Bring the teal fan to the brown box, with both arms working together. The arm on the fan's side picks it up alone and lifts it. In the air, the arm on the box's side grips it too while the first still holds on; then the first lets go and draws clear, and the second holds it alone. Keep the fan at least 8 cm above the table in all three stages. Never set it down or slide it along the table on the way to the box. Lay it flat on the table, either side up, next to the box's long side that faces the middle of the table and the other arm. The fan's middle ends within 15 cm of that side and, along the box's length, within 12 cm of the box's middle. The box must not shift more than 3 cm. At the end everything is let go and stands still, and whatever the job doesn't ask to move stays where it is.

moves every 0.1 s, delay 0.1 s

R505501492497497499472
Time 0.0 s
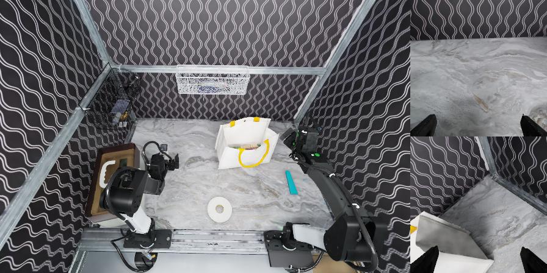C551 R608664374532552579575538445095 L451704378509537592599500490095

R511502484495493498472
R514510474492489496485
R512517467491486495500
R505520469491484495500
R501526471490483495500
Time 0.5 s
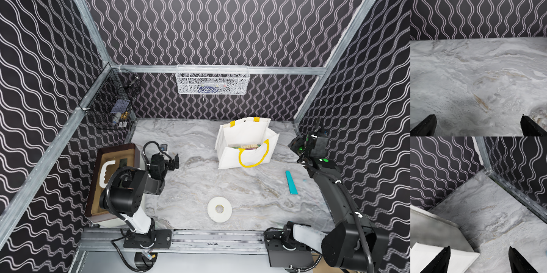C551 R615668366529557577578532447068 L451704378509537592599500490095

R500528473489482495500
R499527475490483495500
R498528474491482495500
R497529474491481495500
R497527476492482495500
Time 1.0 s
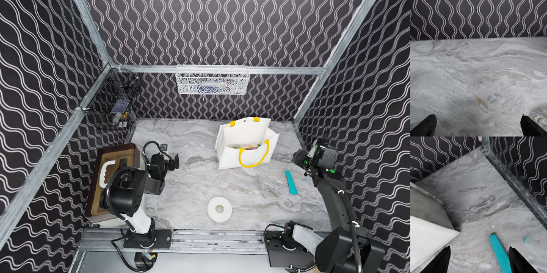C551 R618681354519568571588521457068 L451704378509537592599500490095

R496528476491482495500
R496530475491481494500
R496528476492483495500
R496529475491483495500
R496528476492482495500
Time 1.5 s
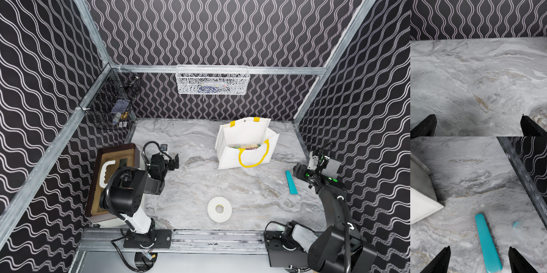C551 R619692345512576564594512468068 L451704378509537592599500490095

R497526476492483495500
R496524478493484495500
R495519482494485496500
R495516485495487497500
R495513487496489498500
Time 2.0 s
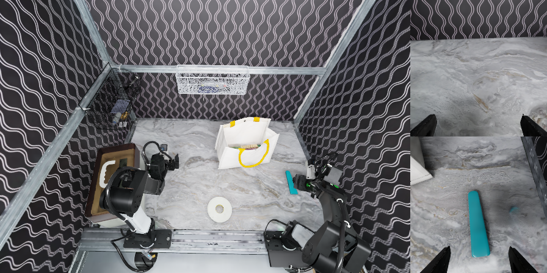C551 R620702337507582557598504482068 L451704378509537592599500490095

R495512489496491499500
R494509492497493500500
R495508493497494501500
R495508493498494501500
R495509491497494501500
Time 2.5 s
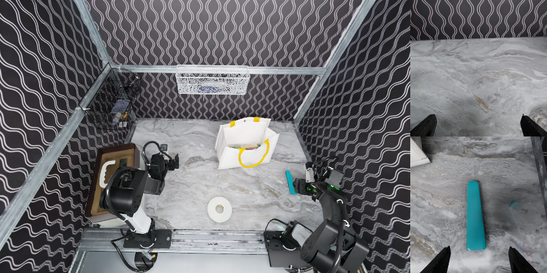C551 R620705334506584554599500489068 L451704378509537592599500490095

R494510491497494501500
R494509492497495501500
R494507494498496502500
R494505496499497502500
R494503497499497503500
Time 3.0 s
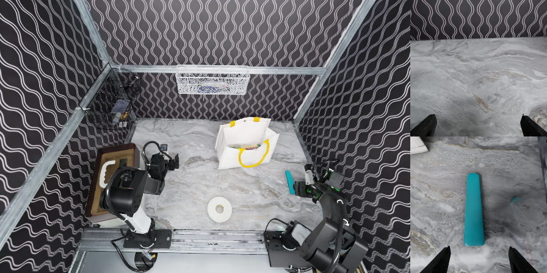C551 R621707332505585552600498492068 L451704378509537592599500490095

R494503497499498503500
R494502498499498503500
R495502498500498503500
R495502498
R497501499
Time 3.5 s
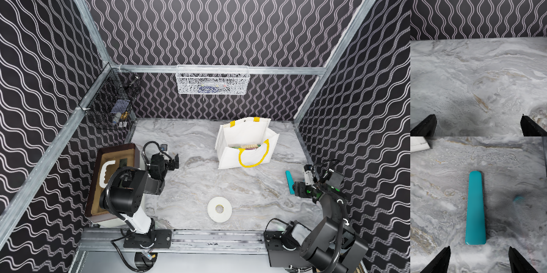C551 R620708331504585552600500494068 L451704378509537592599500490095

R497501499
hold
hold
hold
hold
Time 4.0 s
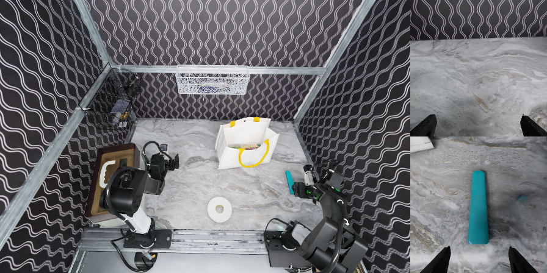C551 R619708331502585552600501495068 L451704378509537592599500490095

hold
R500513506
R500524512
R501522513
R504517517502501497500
R509510521504502494500
R509513520504502495500
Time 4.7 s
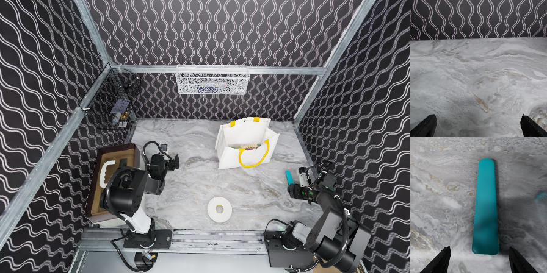C551 R617717332498587549600505497068 L451704378509537592599500490095

R509512516503503496500
R510505513503503495500
R509502514504503495500
R508503513503502496500
R507506511502502497500
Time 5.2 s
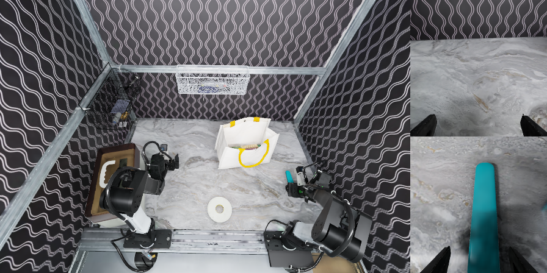C551 R618721336499586550600503496068 L451704378509537592599500490095

R506506510501502497500
R506505510502502496500
R506505510502502496500
R506503508502502497500
R505502506501502497500
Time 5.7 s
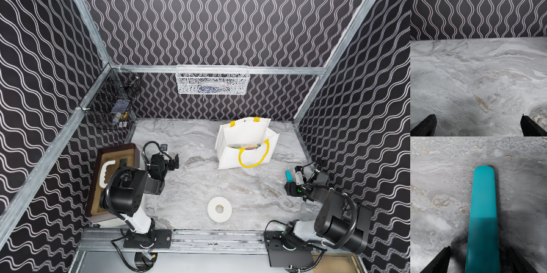C551 R618724339500586551600503496068 L451704378509537592599500490095

R504502503
R503502502
R503502501
R503502501
R502501501
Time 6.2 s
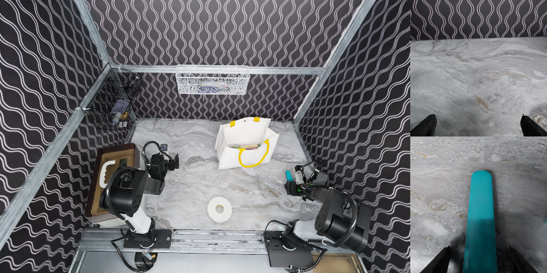C551 R619724340501585552600501496068 L451704378509537592599500490095

R502501500
hold
hold
hold
hold
R500501499500500500460
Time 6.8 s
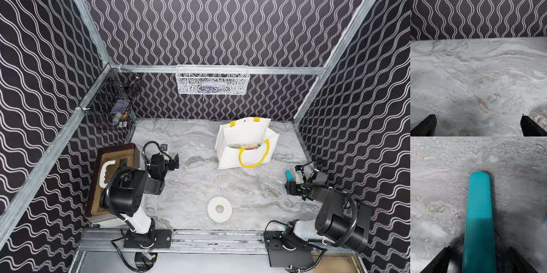C551 R619724340502585552600501495068 L451704378509537592599500490095

R500501499500500500460
R500502498499500500460
R499502498499500500466
R499501498499500501466
R499501498499500501466
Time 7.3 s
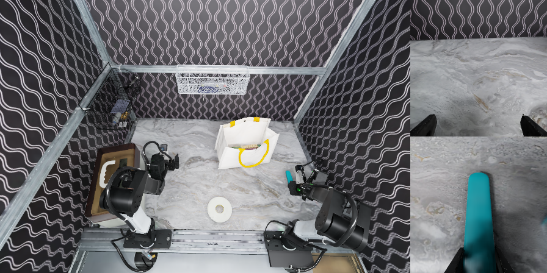C551 R619724340502585552600500495034 L451704378509537592599500490095

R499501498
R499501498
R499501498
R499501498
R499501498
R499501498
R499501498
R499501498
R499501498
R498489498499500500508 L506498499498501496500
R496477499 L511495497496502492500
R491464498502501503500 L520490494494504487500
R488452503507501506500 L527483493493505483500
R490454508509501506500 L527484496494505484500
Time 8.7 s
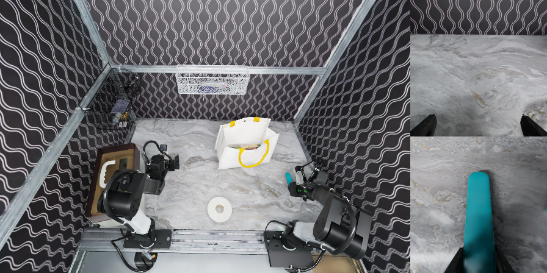C551 R617719336501588548600503493035 L454703376513540591599492489095

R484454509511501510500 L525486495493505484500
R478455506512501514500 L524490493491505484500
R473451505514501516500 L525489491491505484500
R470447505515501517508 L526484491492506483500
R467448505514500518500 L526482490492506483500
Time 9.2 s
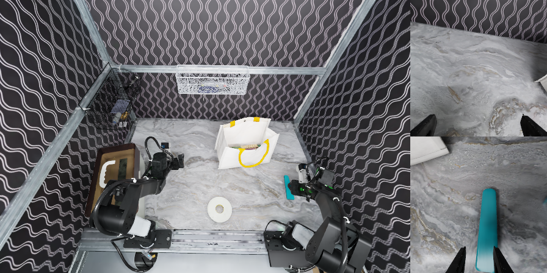C551 R609707334491584554598517491032 L462698373525544586595474485095

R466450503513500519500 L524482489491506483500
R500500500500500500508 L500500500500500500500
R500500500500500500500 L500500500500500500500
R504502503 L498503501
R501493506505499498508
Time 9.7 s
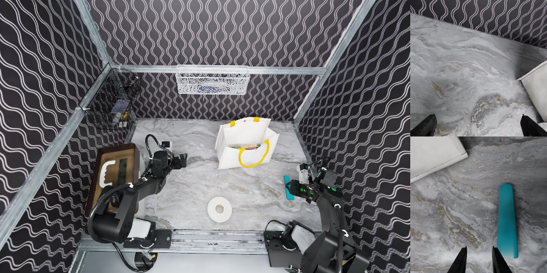C551 R604704331484583553596527488030 L466696372531545583592465484095

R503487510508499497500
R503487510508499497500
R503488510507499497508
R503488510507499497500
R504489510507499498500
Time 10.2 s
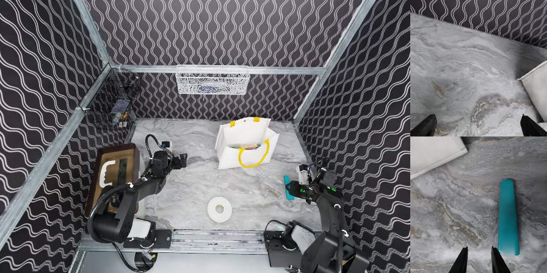C551 R604704330484583553596526488028 L466697372531545583592465484095

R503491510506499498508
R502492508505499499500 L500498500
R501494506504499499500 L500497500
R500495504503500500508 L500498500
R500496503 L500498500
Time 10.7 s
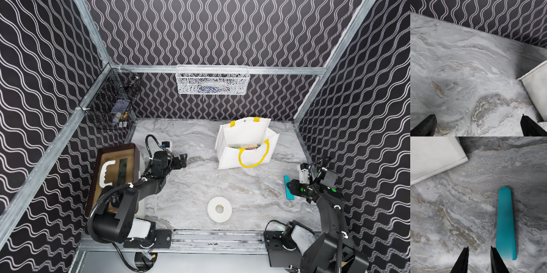C551 R605702332485581556596525489026 L466697371531545583592465484095

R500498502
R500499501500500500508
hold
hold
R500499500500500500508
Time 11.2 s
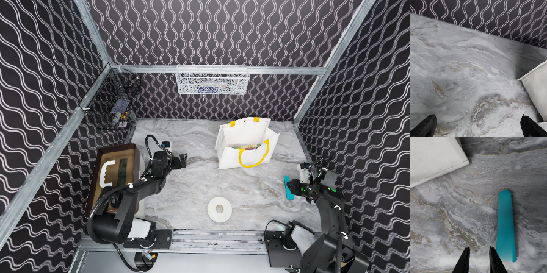C551 R605702333485581557596525490024 L465696371531545584592465484095

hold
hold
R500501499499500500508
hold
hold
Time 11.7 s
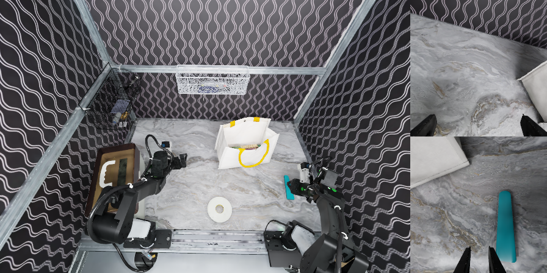C551 R605701333485580558596525490021 L465696371531545584593466484095

R500501499499500501508
hold
hold
R499501499499500500508
R499501499
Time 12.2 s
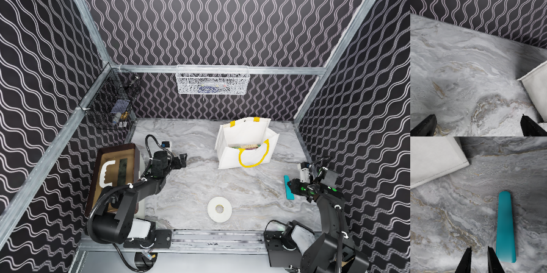C551 R605701333485581557596525490019 L465696371531545584593466484095

hold
R500501499500500500508
hold
hold
R500501499500500500508
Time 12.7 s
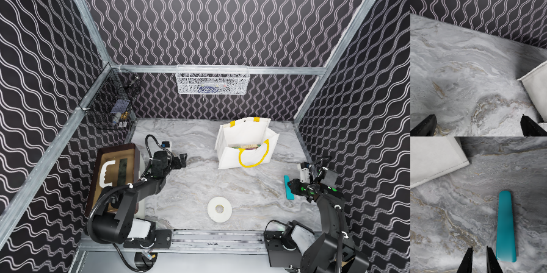C551 R605701333485581557596525490017 L465696371531545584593466484095

hold
R503503497498500497540
R506506494495500494540
R511511490492500491534
R515514488491501489512
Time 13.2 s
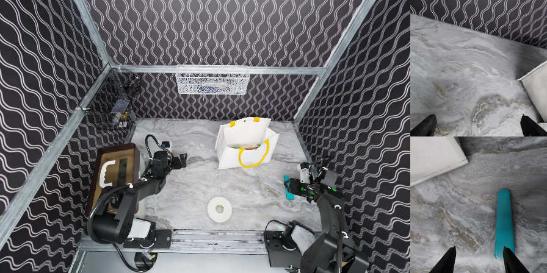C551 R606702332487582556597523489058 L465696371531545584593466484095

R515514488490501488507
R515513488491501489500
R513513489491500490500
R511512489492500491500
R510512490492501492500
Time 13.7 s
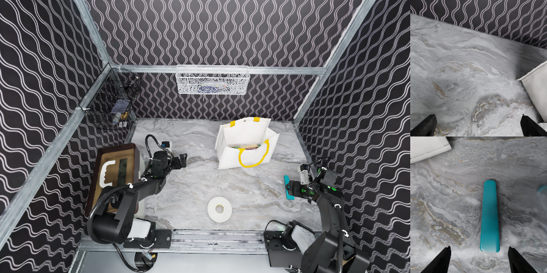C551 R610705329497588548599510487067 L465696371531545584593466484095

R508510491494501494500
R507511491494500494500
R507511490493500494500
R506511491493500495500
R504511492494501496500
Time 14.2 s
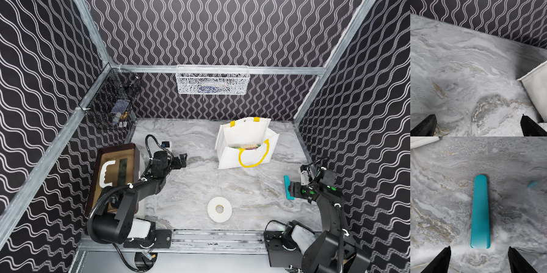C551 R613706328503590544599503487067 L465696371531545584593466484095

R502509493495500498500
R501508494496500498500
R500508494497500499500
R500507494497501499500
R500507495
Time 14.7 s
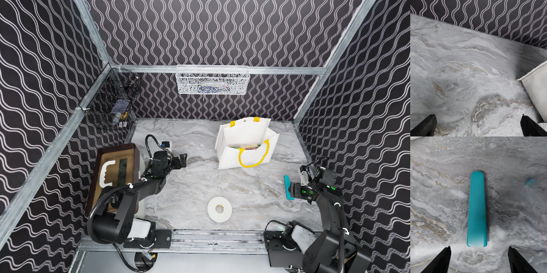C551 R613708327505591542599501487067 L465696371531545584593466484095

R500504497
R500502498
hold
hold
hold
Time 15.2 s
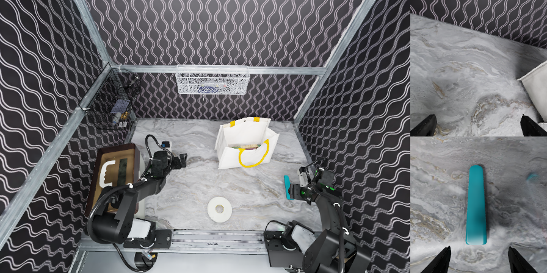C551 R613709326505591540599500487067 L465696371531545584593466484095

hold
R499512505
R498523509
R499522510
R502517514
R506511519505501498500
R506512519505501498500
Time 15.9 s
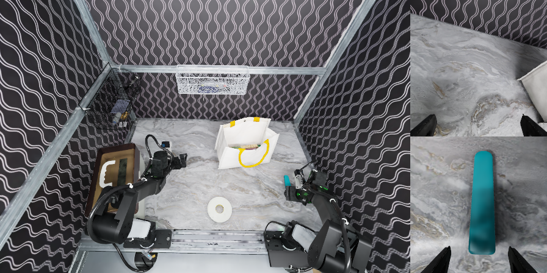C551 R611717326503593537599502488067 L465696371531545584593466484095

R505512515504501498500
R504505513505501498500
R505503513505501498500
R505503512504502499500
R504506511503501499500
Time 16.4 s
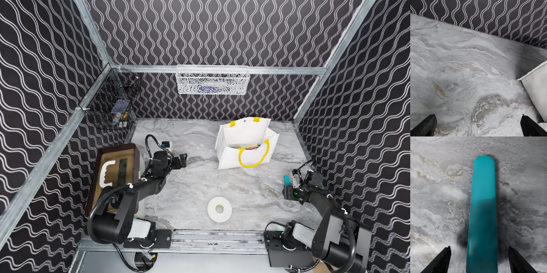C551 R612722329504592539599501488067 L465696371531545584593466484095

R503506509
R503506509
R504505509503501499500
R503502508
R502502505
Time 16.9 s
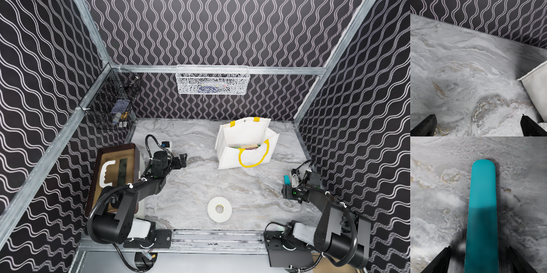C551 R612724331504592540599501488067 L465696371531545584593466484095

R501502502
R501502502
R501502501
R501502501
R501502500
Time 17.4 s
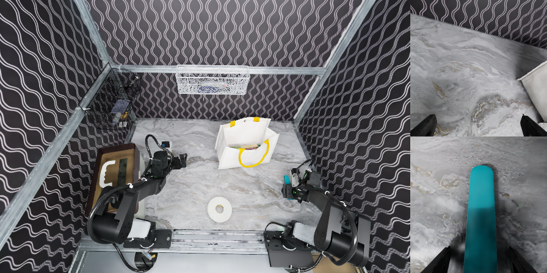C551 R613724332505591541599500488067 L465696371531545584593466484095

R500502499
R500502498
R500502498
R500502498
R500502498
R499502498
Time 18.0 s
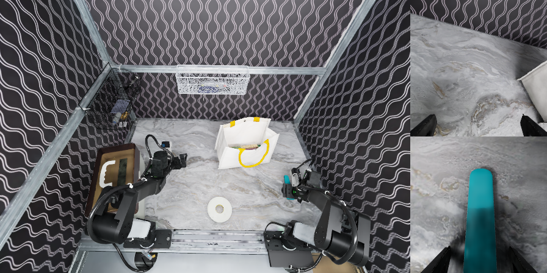C551 R613724333505591542599501488067 L465696371531545584593466484095

R499502498
R499502497498500500460
R499502497498500500460
R499502496497500500460
R499502495497500501466
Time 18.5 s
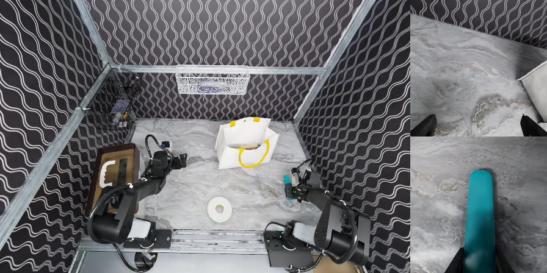C551 R613724333505590542599500488034 L465696371531545584593466484095

R498502496497500501466
R498502496497500501466
R499502496
R498502496
R498502496
R498502496
R499502496
R499502496
R498502496
R498502496
R499502496
R497490496498500501506 L503497498499501497500
R495478497 L505494495497502494500
R491464497500500505500 L510488490495504490500
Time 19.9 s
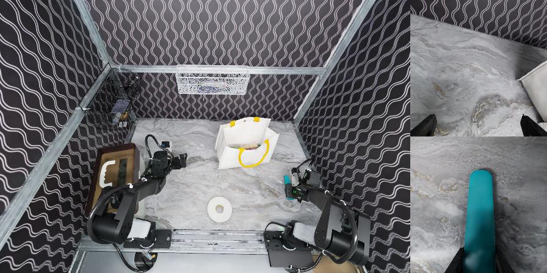C551 R613724333505591541599500488034 L465696371531545584592465484095

R488452500503500508500 L514486485492505486500
R491457505505500508500 L513490487492505487500
R483458503506500512500 L514491488492505487500
R476460499506500516500 L515491488491505487500
R473458498507500517500 L515489488491505487500
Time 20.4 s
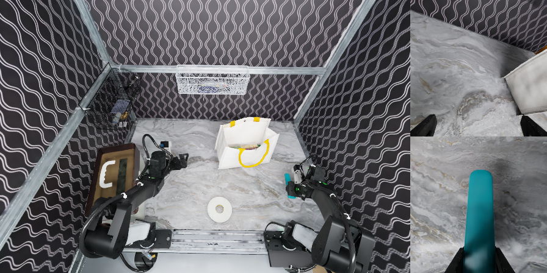C551 R609713331498592539599507488034 L469691367540543581587454481095

R469453500509500519500 L515485488492505486500
R465454499509499520500 L516484488492506485500
R465457498508499520500 L516487488491506486500
R462458498508499521500 L517486487491506486500
R459457497508499521500 L517484487491506486500
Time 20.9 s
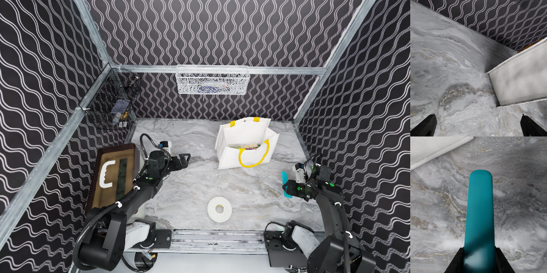C551 R598701328479587544595529487034 L473686362551542575577440481095

R459458498508499520500 L516484487492505486500
R458457498508499521500 L517484487492506486495
R458457498508499522500 L517484486491506486495
R459459498508500521500 L516484487491506486492
R458458497508500521500 L516482487491506486492
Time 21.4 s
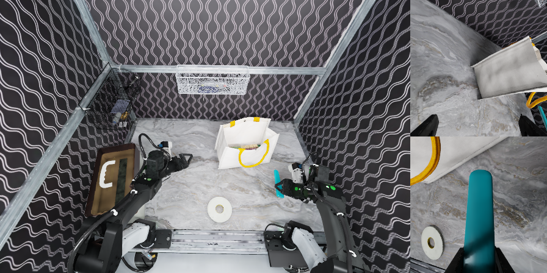C551 R585692325462580546587548489034 L478681358560539570568429481090

R457457498508500522500 L517482486491506485492
R459459498507500521500 L517483486492506486492
R459459499507500522500 L517482486492506486492
R458458501508501522500 L516482486492506486492
R460459503508501522500 L515483487492506486492
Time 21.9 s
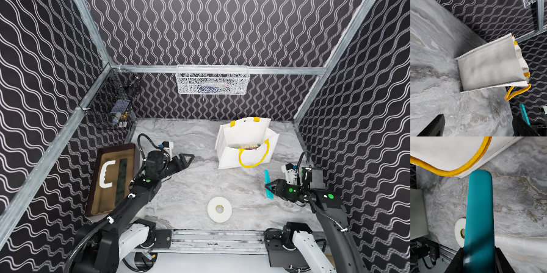C551 R569684321445570546575565491034 L482676354569533565556419483075

R459461503507501522500 L515482486491506486493
R460462505506503523500 L516482485491506486500
R463464506506503521500 L515482486492506486500
R463461509507505522500 L515481486492506486500
R462457511508505523500 L515480487492506486500
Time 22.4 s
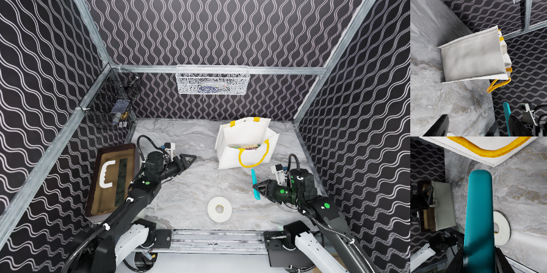C551 R553677318430556543560580493034 L487671349576527559542410487068

R463457512508505523500 L515481487493506486500
R462454514509505525500 L515480486494506486500
R461453516509505526500 L515480486494506486500
R462453515508505525500 L514483486493506487500
R461450517508504526500 L513485486492506486500
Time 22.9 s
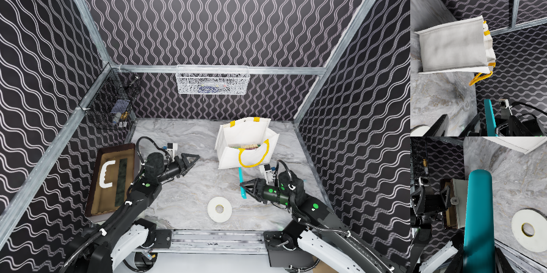C551 R537672318420543542544590492034 L492664344583518553528404490068

R461446520509504528500 L513487486492506486500
R462447520509503528500 L512488486492506487500
R475451515510503523500 L509491490494505491500
R480450514510502523500 L508491491495504492500
R484448514511501522500 L507493492495504492500
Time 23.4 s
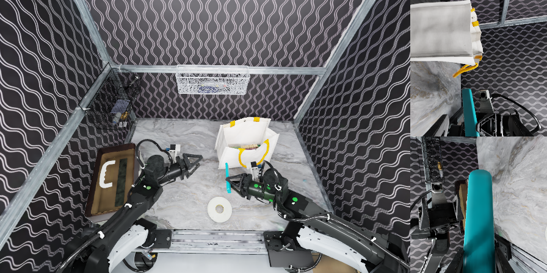C551 R524669323415530543528595489034 L496659340587510548514401495068

R483454515509500521500 L508494491495504492500
R485458512509500519500 L506495493495504493500
R487457509509499518500 L505495494496503494500
R492458506510499516500 L504496495497503496500
R494461505509499514500 L504498495497503496500
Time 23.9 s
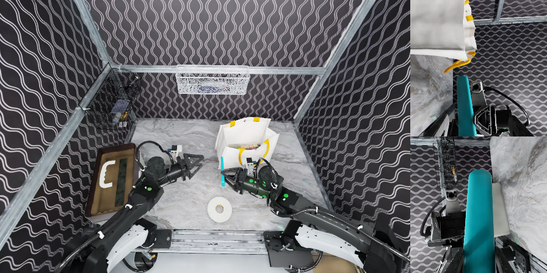C551 R518665328413520545516598489034 L498656338589505545506400498068

R495462505509499514500 L504499495497503496500
R495464506508499514500 L504499495496503496500
R494465507508498514500 L504499495496503496500
R495465506509498513500 L504499496496503497500
R497465504509498512500 L503500496497502498500
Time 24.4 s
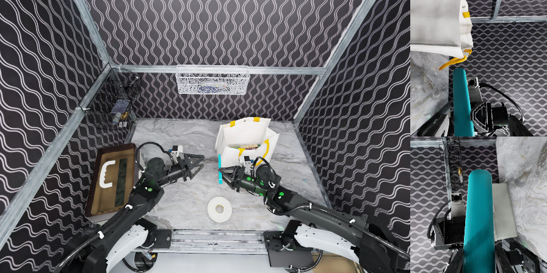C551 R515664330412515545511599489034 L499655337590502544503400499068

R499464501509498511500 L502501497497502499500
R500465500509498510500 L502502497498502499500
R501467500509499509500 L501502498
R501468500509499509500 L501503499
R501468500509499509500 L501503499
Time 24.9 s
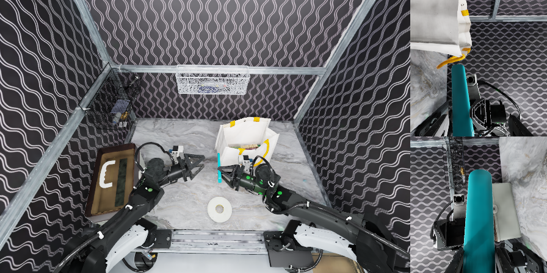C551 R515663331411512544508599489034 L499654337590501543501400500068

R501470500508499508500 L501503499
R501475499506499506500 L501503500
R500480499505499505500 L500502501
R500486500503500503500 L500501501
R500493501
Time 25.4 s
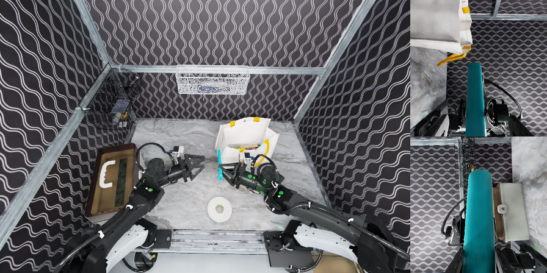C551 R515656331410503544501600495034 L500655336591501542501400501068

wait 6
R500502500
R500502500
R500502500
R499502500
R499502500 L514499505
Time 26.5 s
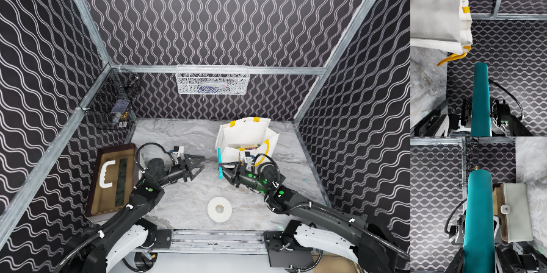C551 R515655331410502544500600497034 L500655336591501542501400501068

L525498510500501501500
L524495510
L521487514504498499500
L517481513507497498500
L519481514507497498500
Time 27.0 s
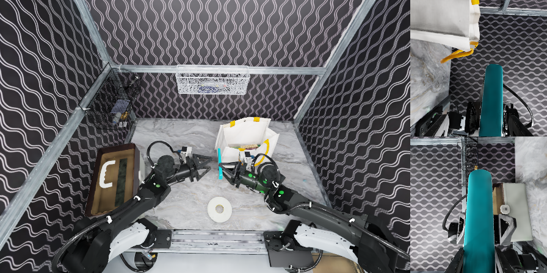C551 R515655331410502544501600496034 L508659338592506538504400506068

L517484513506497498500
L510486510506497498500
L508486509505497498500
L507486509505497498500
L509486509505498498500
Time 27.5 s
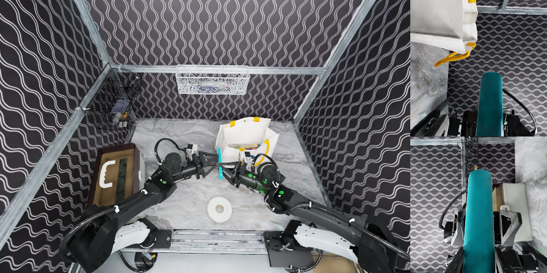C551 R515655331410502544501600496034 L513658340592506538504400505068

L509487509505498498500
L509488508505498498500
L509487508505498498500
L506487507505498498500
L503486506505498498500
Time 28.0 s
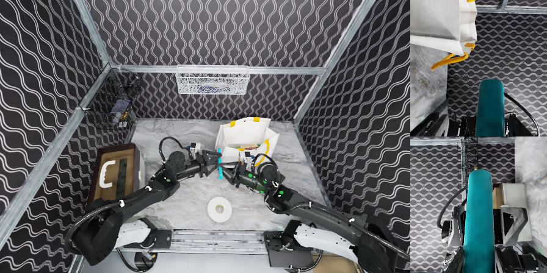C551 R515655331410502544501600496034 L517658342592505538504400505068

L501487505504497498500
L501487504504498499500
L501487504504498499500
L501488504504498499500
L501491503503498499500
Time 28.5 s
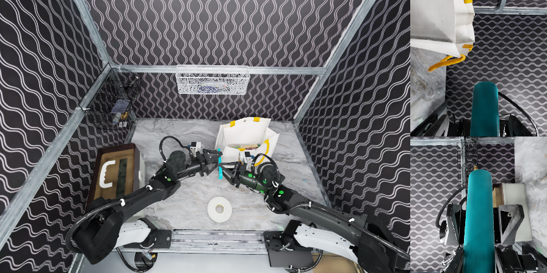C551 R515655331410502544501600496034 L517656343592504539503400503068

L501496501
L500498501
L500498501
L500498500
hold
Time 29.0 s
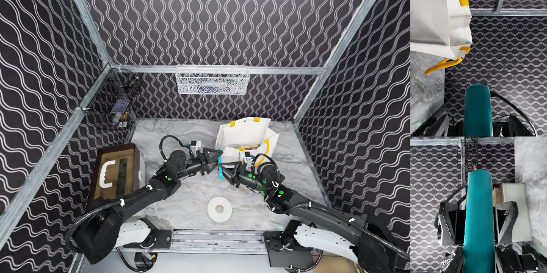C551 R515655331410502544501600496034 L517655343592503540503400502068

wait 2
L500499500501501500460
L500499499501501500460
L500499499500501500460
R500503499 L500499500500501499470
R501503499 L500499500500501499471
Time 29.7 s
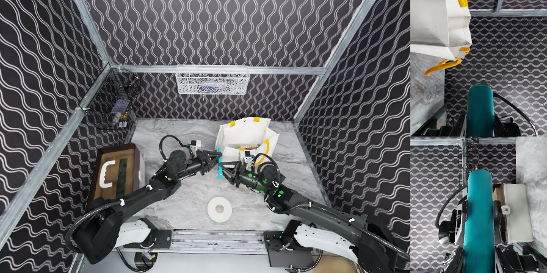C551 R515655331410502544500600497034 L517655343591503540503400501030

R501503499 L500499500500501499471
R501503499 L500499499500501499471
R500503499
R500503499 L501499499
R501502499
R501503500
R501503499 L500499498
R500502499 L500499498
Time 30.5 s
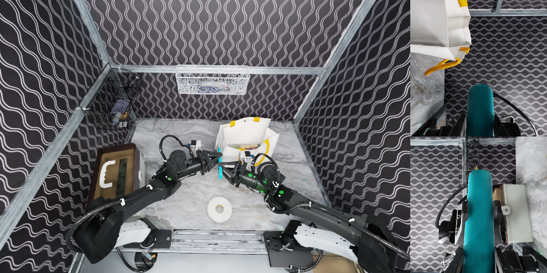C551 R515655331410502544500600497034 L517655343592503540502400501030

R500502499
R500502500
R500502500
R500502500
R500502500
R500502500
R500502500
R500502500
R500502500
R500502500
R500502500499500500531 L500500499500500500506
R500501501499500500531
R503500501500500500519
R506498500 L498506503499498502500
R520498497 L498508504498497503500
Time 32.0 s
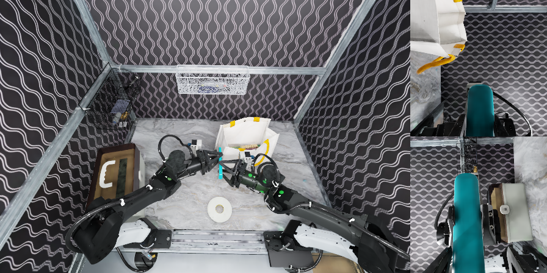C551 R515656331411503545501600495064 L518652342593499538500400499030

R533497492 L498508504498498503500
R528495491 L499507503498498503500
R528496489502497500500 L494511504498497506500
R530501488500496499500 L489515504499497510500
R530505489499496498500 L488514504499497510500
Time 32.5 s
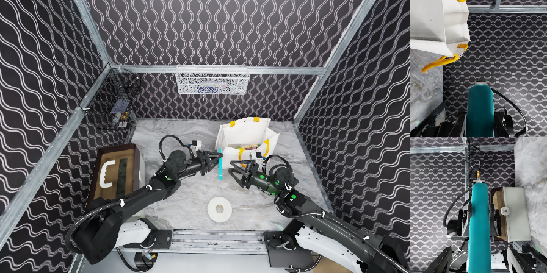C551 R527654330412501547499600496064 L517654342592503538503400501030

R526503488500496499500 L479520506499497515500
R519503487500494499500 L472527507499497519500
R512505488499494499500 L475524506499498517500
R506503491499495499500 L474523503499500519500
R499501493500495499500 L473524501498501520500
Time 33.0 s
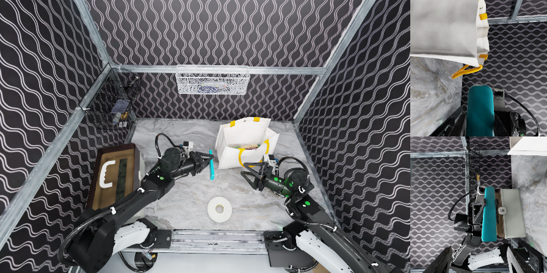C551 R538654328412501548499600496064 L508662345587520544520402504030

R498500495500496499500 L476517501499502517500
R498499496 L474519500499502518500
R498497497 L471522499498502520500
R499496498 L475518500498502517500
R499496499 L472518500498502519500
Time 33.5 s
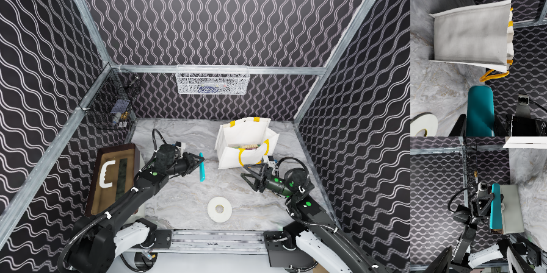C551 R538655327411502545500600494064 L495672347578542546544410508030

R499495499503499500500 L470520499498502520500
R500496499 L474517500498501517500
R500495500 L470522501498500519500
R500495500 L467525502497500521500
R500496501 L471521503497500519500
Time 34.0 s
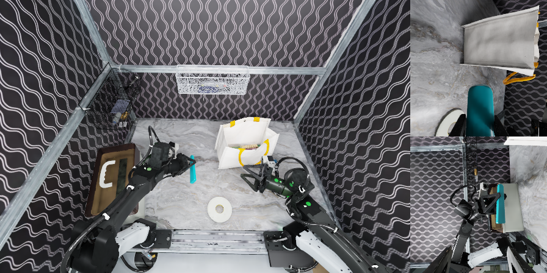C551 R538655326410502544500600495064 L485678347568558546561421509030

R500495500 L468523504497500520500
R500495500 L466525503497500522500
R500495500 L470521503497499519500
R500496501 L468523504497499520500
R500497501 L465524504497499521500
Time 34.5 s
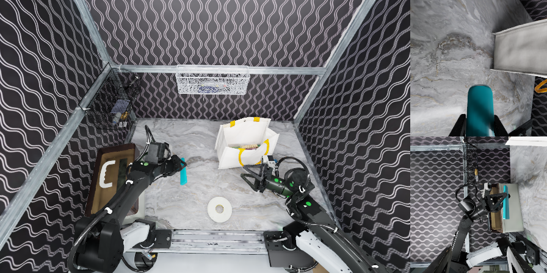C551 R538655326410502544500600495064 L474686349553572545576436512030

L469521505498499518500
L468523504497499520500
L466526504497499522500
L471524503497498519500
L468529503496498520500
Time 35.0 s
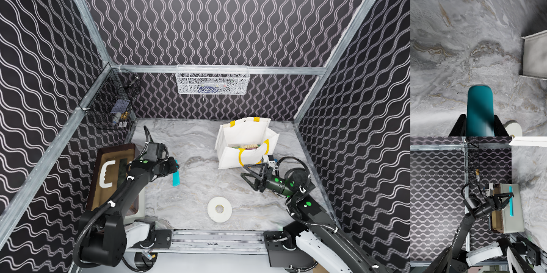C551 R538654326410501544500600497064 L464693351536582545588454515030

L467534502495498522500
L471533500495498519500
L471538500495497521500
L471538502497497522500
L475533503498497519500
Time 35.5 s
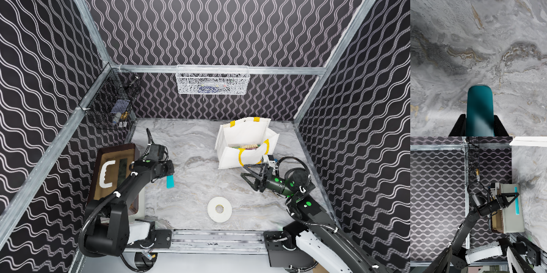C551 R538654326410501544500600497064 L455703351516589543595474518030

L478532502498498518500
L483528503499498516500
L486528503499499515500
L489522501498499511500
L490519500498499509500
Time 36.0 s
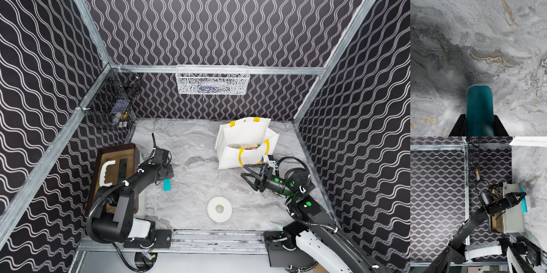C551 R538654326410501544500600497064 L449714352499591541598492521030

L492516500499499507500
L493518498498499506500
L494519496497500506500
L495517497497500505500
L496516497498500504500
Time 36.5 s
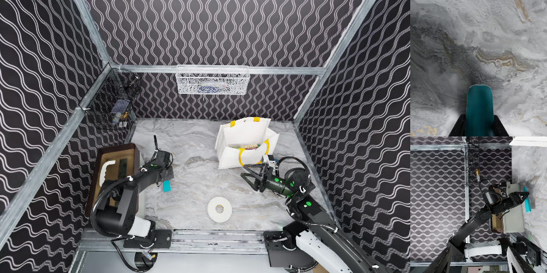C551 R538654326410501544500600497064 L447719353494591542598497521030

L496516496498500504500
L496516495497500504500
L496513496497500503500
L496510496497500503500
L496508495497500503500
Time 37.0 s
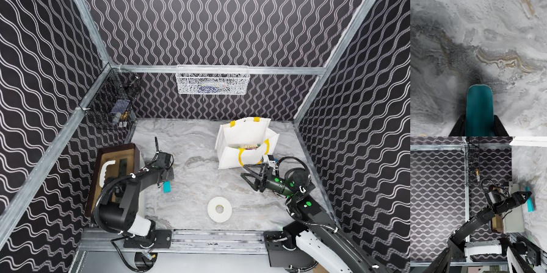C551 R538654326410501544500600497064 L447721354493590543598497521030

L496508494497500503500
L496509493496500503500
L496509493496500503500
L497508494497500503500
L497505495497500502500
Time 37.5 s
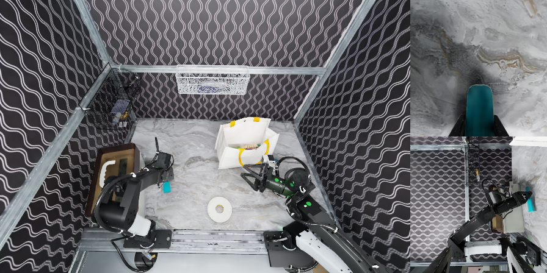C551 R538654326410501544500600497064 L446722353492590542598499521030

L499502497
hold
hold
hold
hold
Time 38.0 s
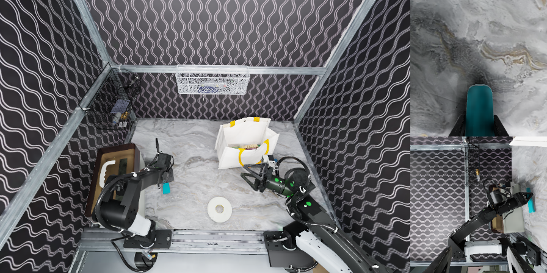C551 R538654326410501544500600497064 L446723352491591540598501521030

hold
hold
L500499502
L500498503
L500498503
L500498503502500500533
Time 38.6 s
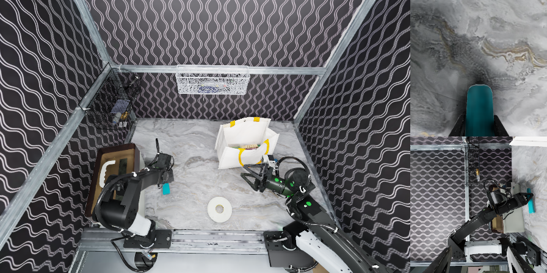C551 R538654326410501544500600497064 L446724351490592539598501521030

L500498503502500500533
L500496503502500499520
L500494502
L501481500
L502469498
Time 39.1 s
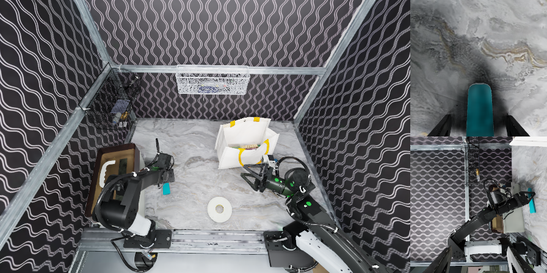C551 R538654326410501544500600497064 L446723351490592539598501521062

L503451495
L502442491
L502446485
L500454480495499501500
L499476479493499501500
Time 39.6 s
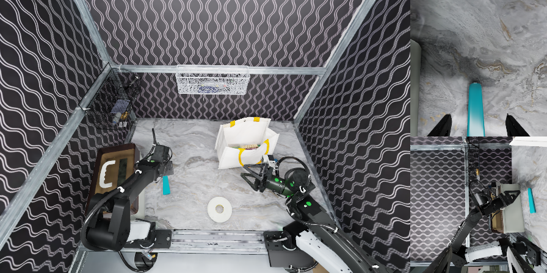C551 R538654326410501544500600497064 L447703353492588546598498520062

L498492481493498501500
L497502485494498501500
L498502490497498500500
L499500494
L499499496
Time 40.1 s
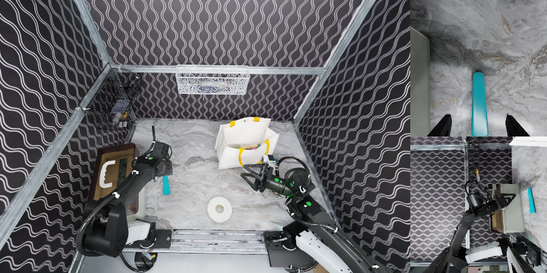C551 R538654326410501544500600497064 L447699349491591541598501520062

L499499497
L499499498
hold
L500502498
L500502498
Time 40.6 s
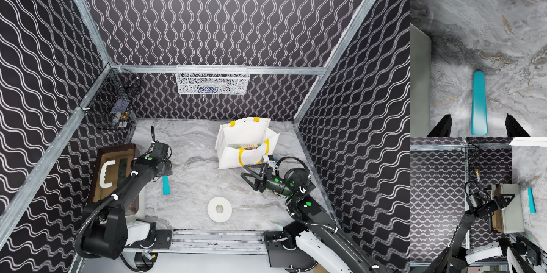C551 R538654326410501544500600497064 L447698349491591541598500521062

L500502499
L500502499
L500503498
L500502499
L500502499
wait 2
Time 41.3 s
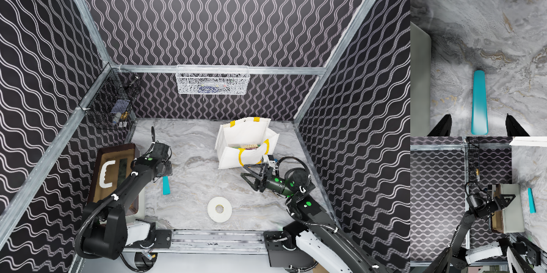C551 R538654326410501544500600497064 L447699348491591541598500521062

hold
hold
hold
hold
hold
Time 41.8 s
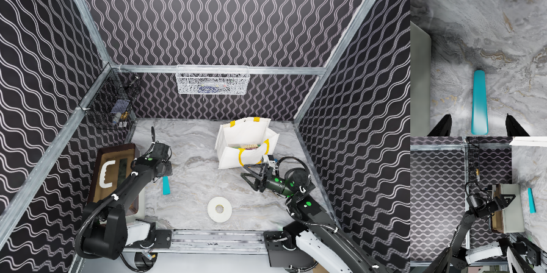C551 R538654326410501544500600497064 L447699348491591541598500521062

hold
hold
hold
hold
hold
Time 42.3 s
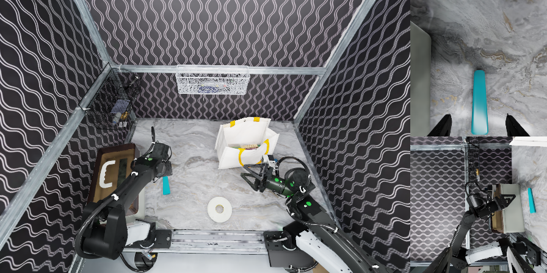C551 R538654326410501544500600497064 L447699348491591541598500521062

done
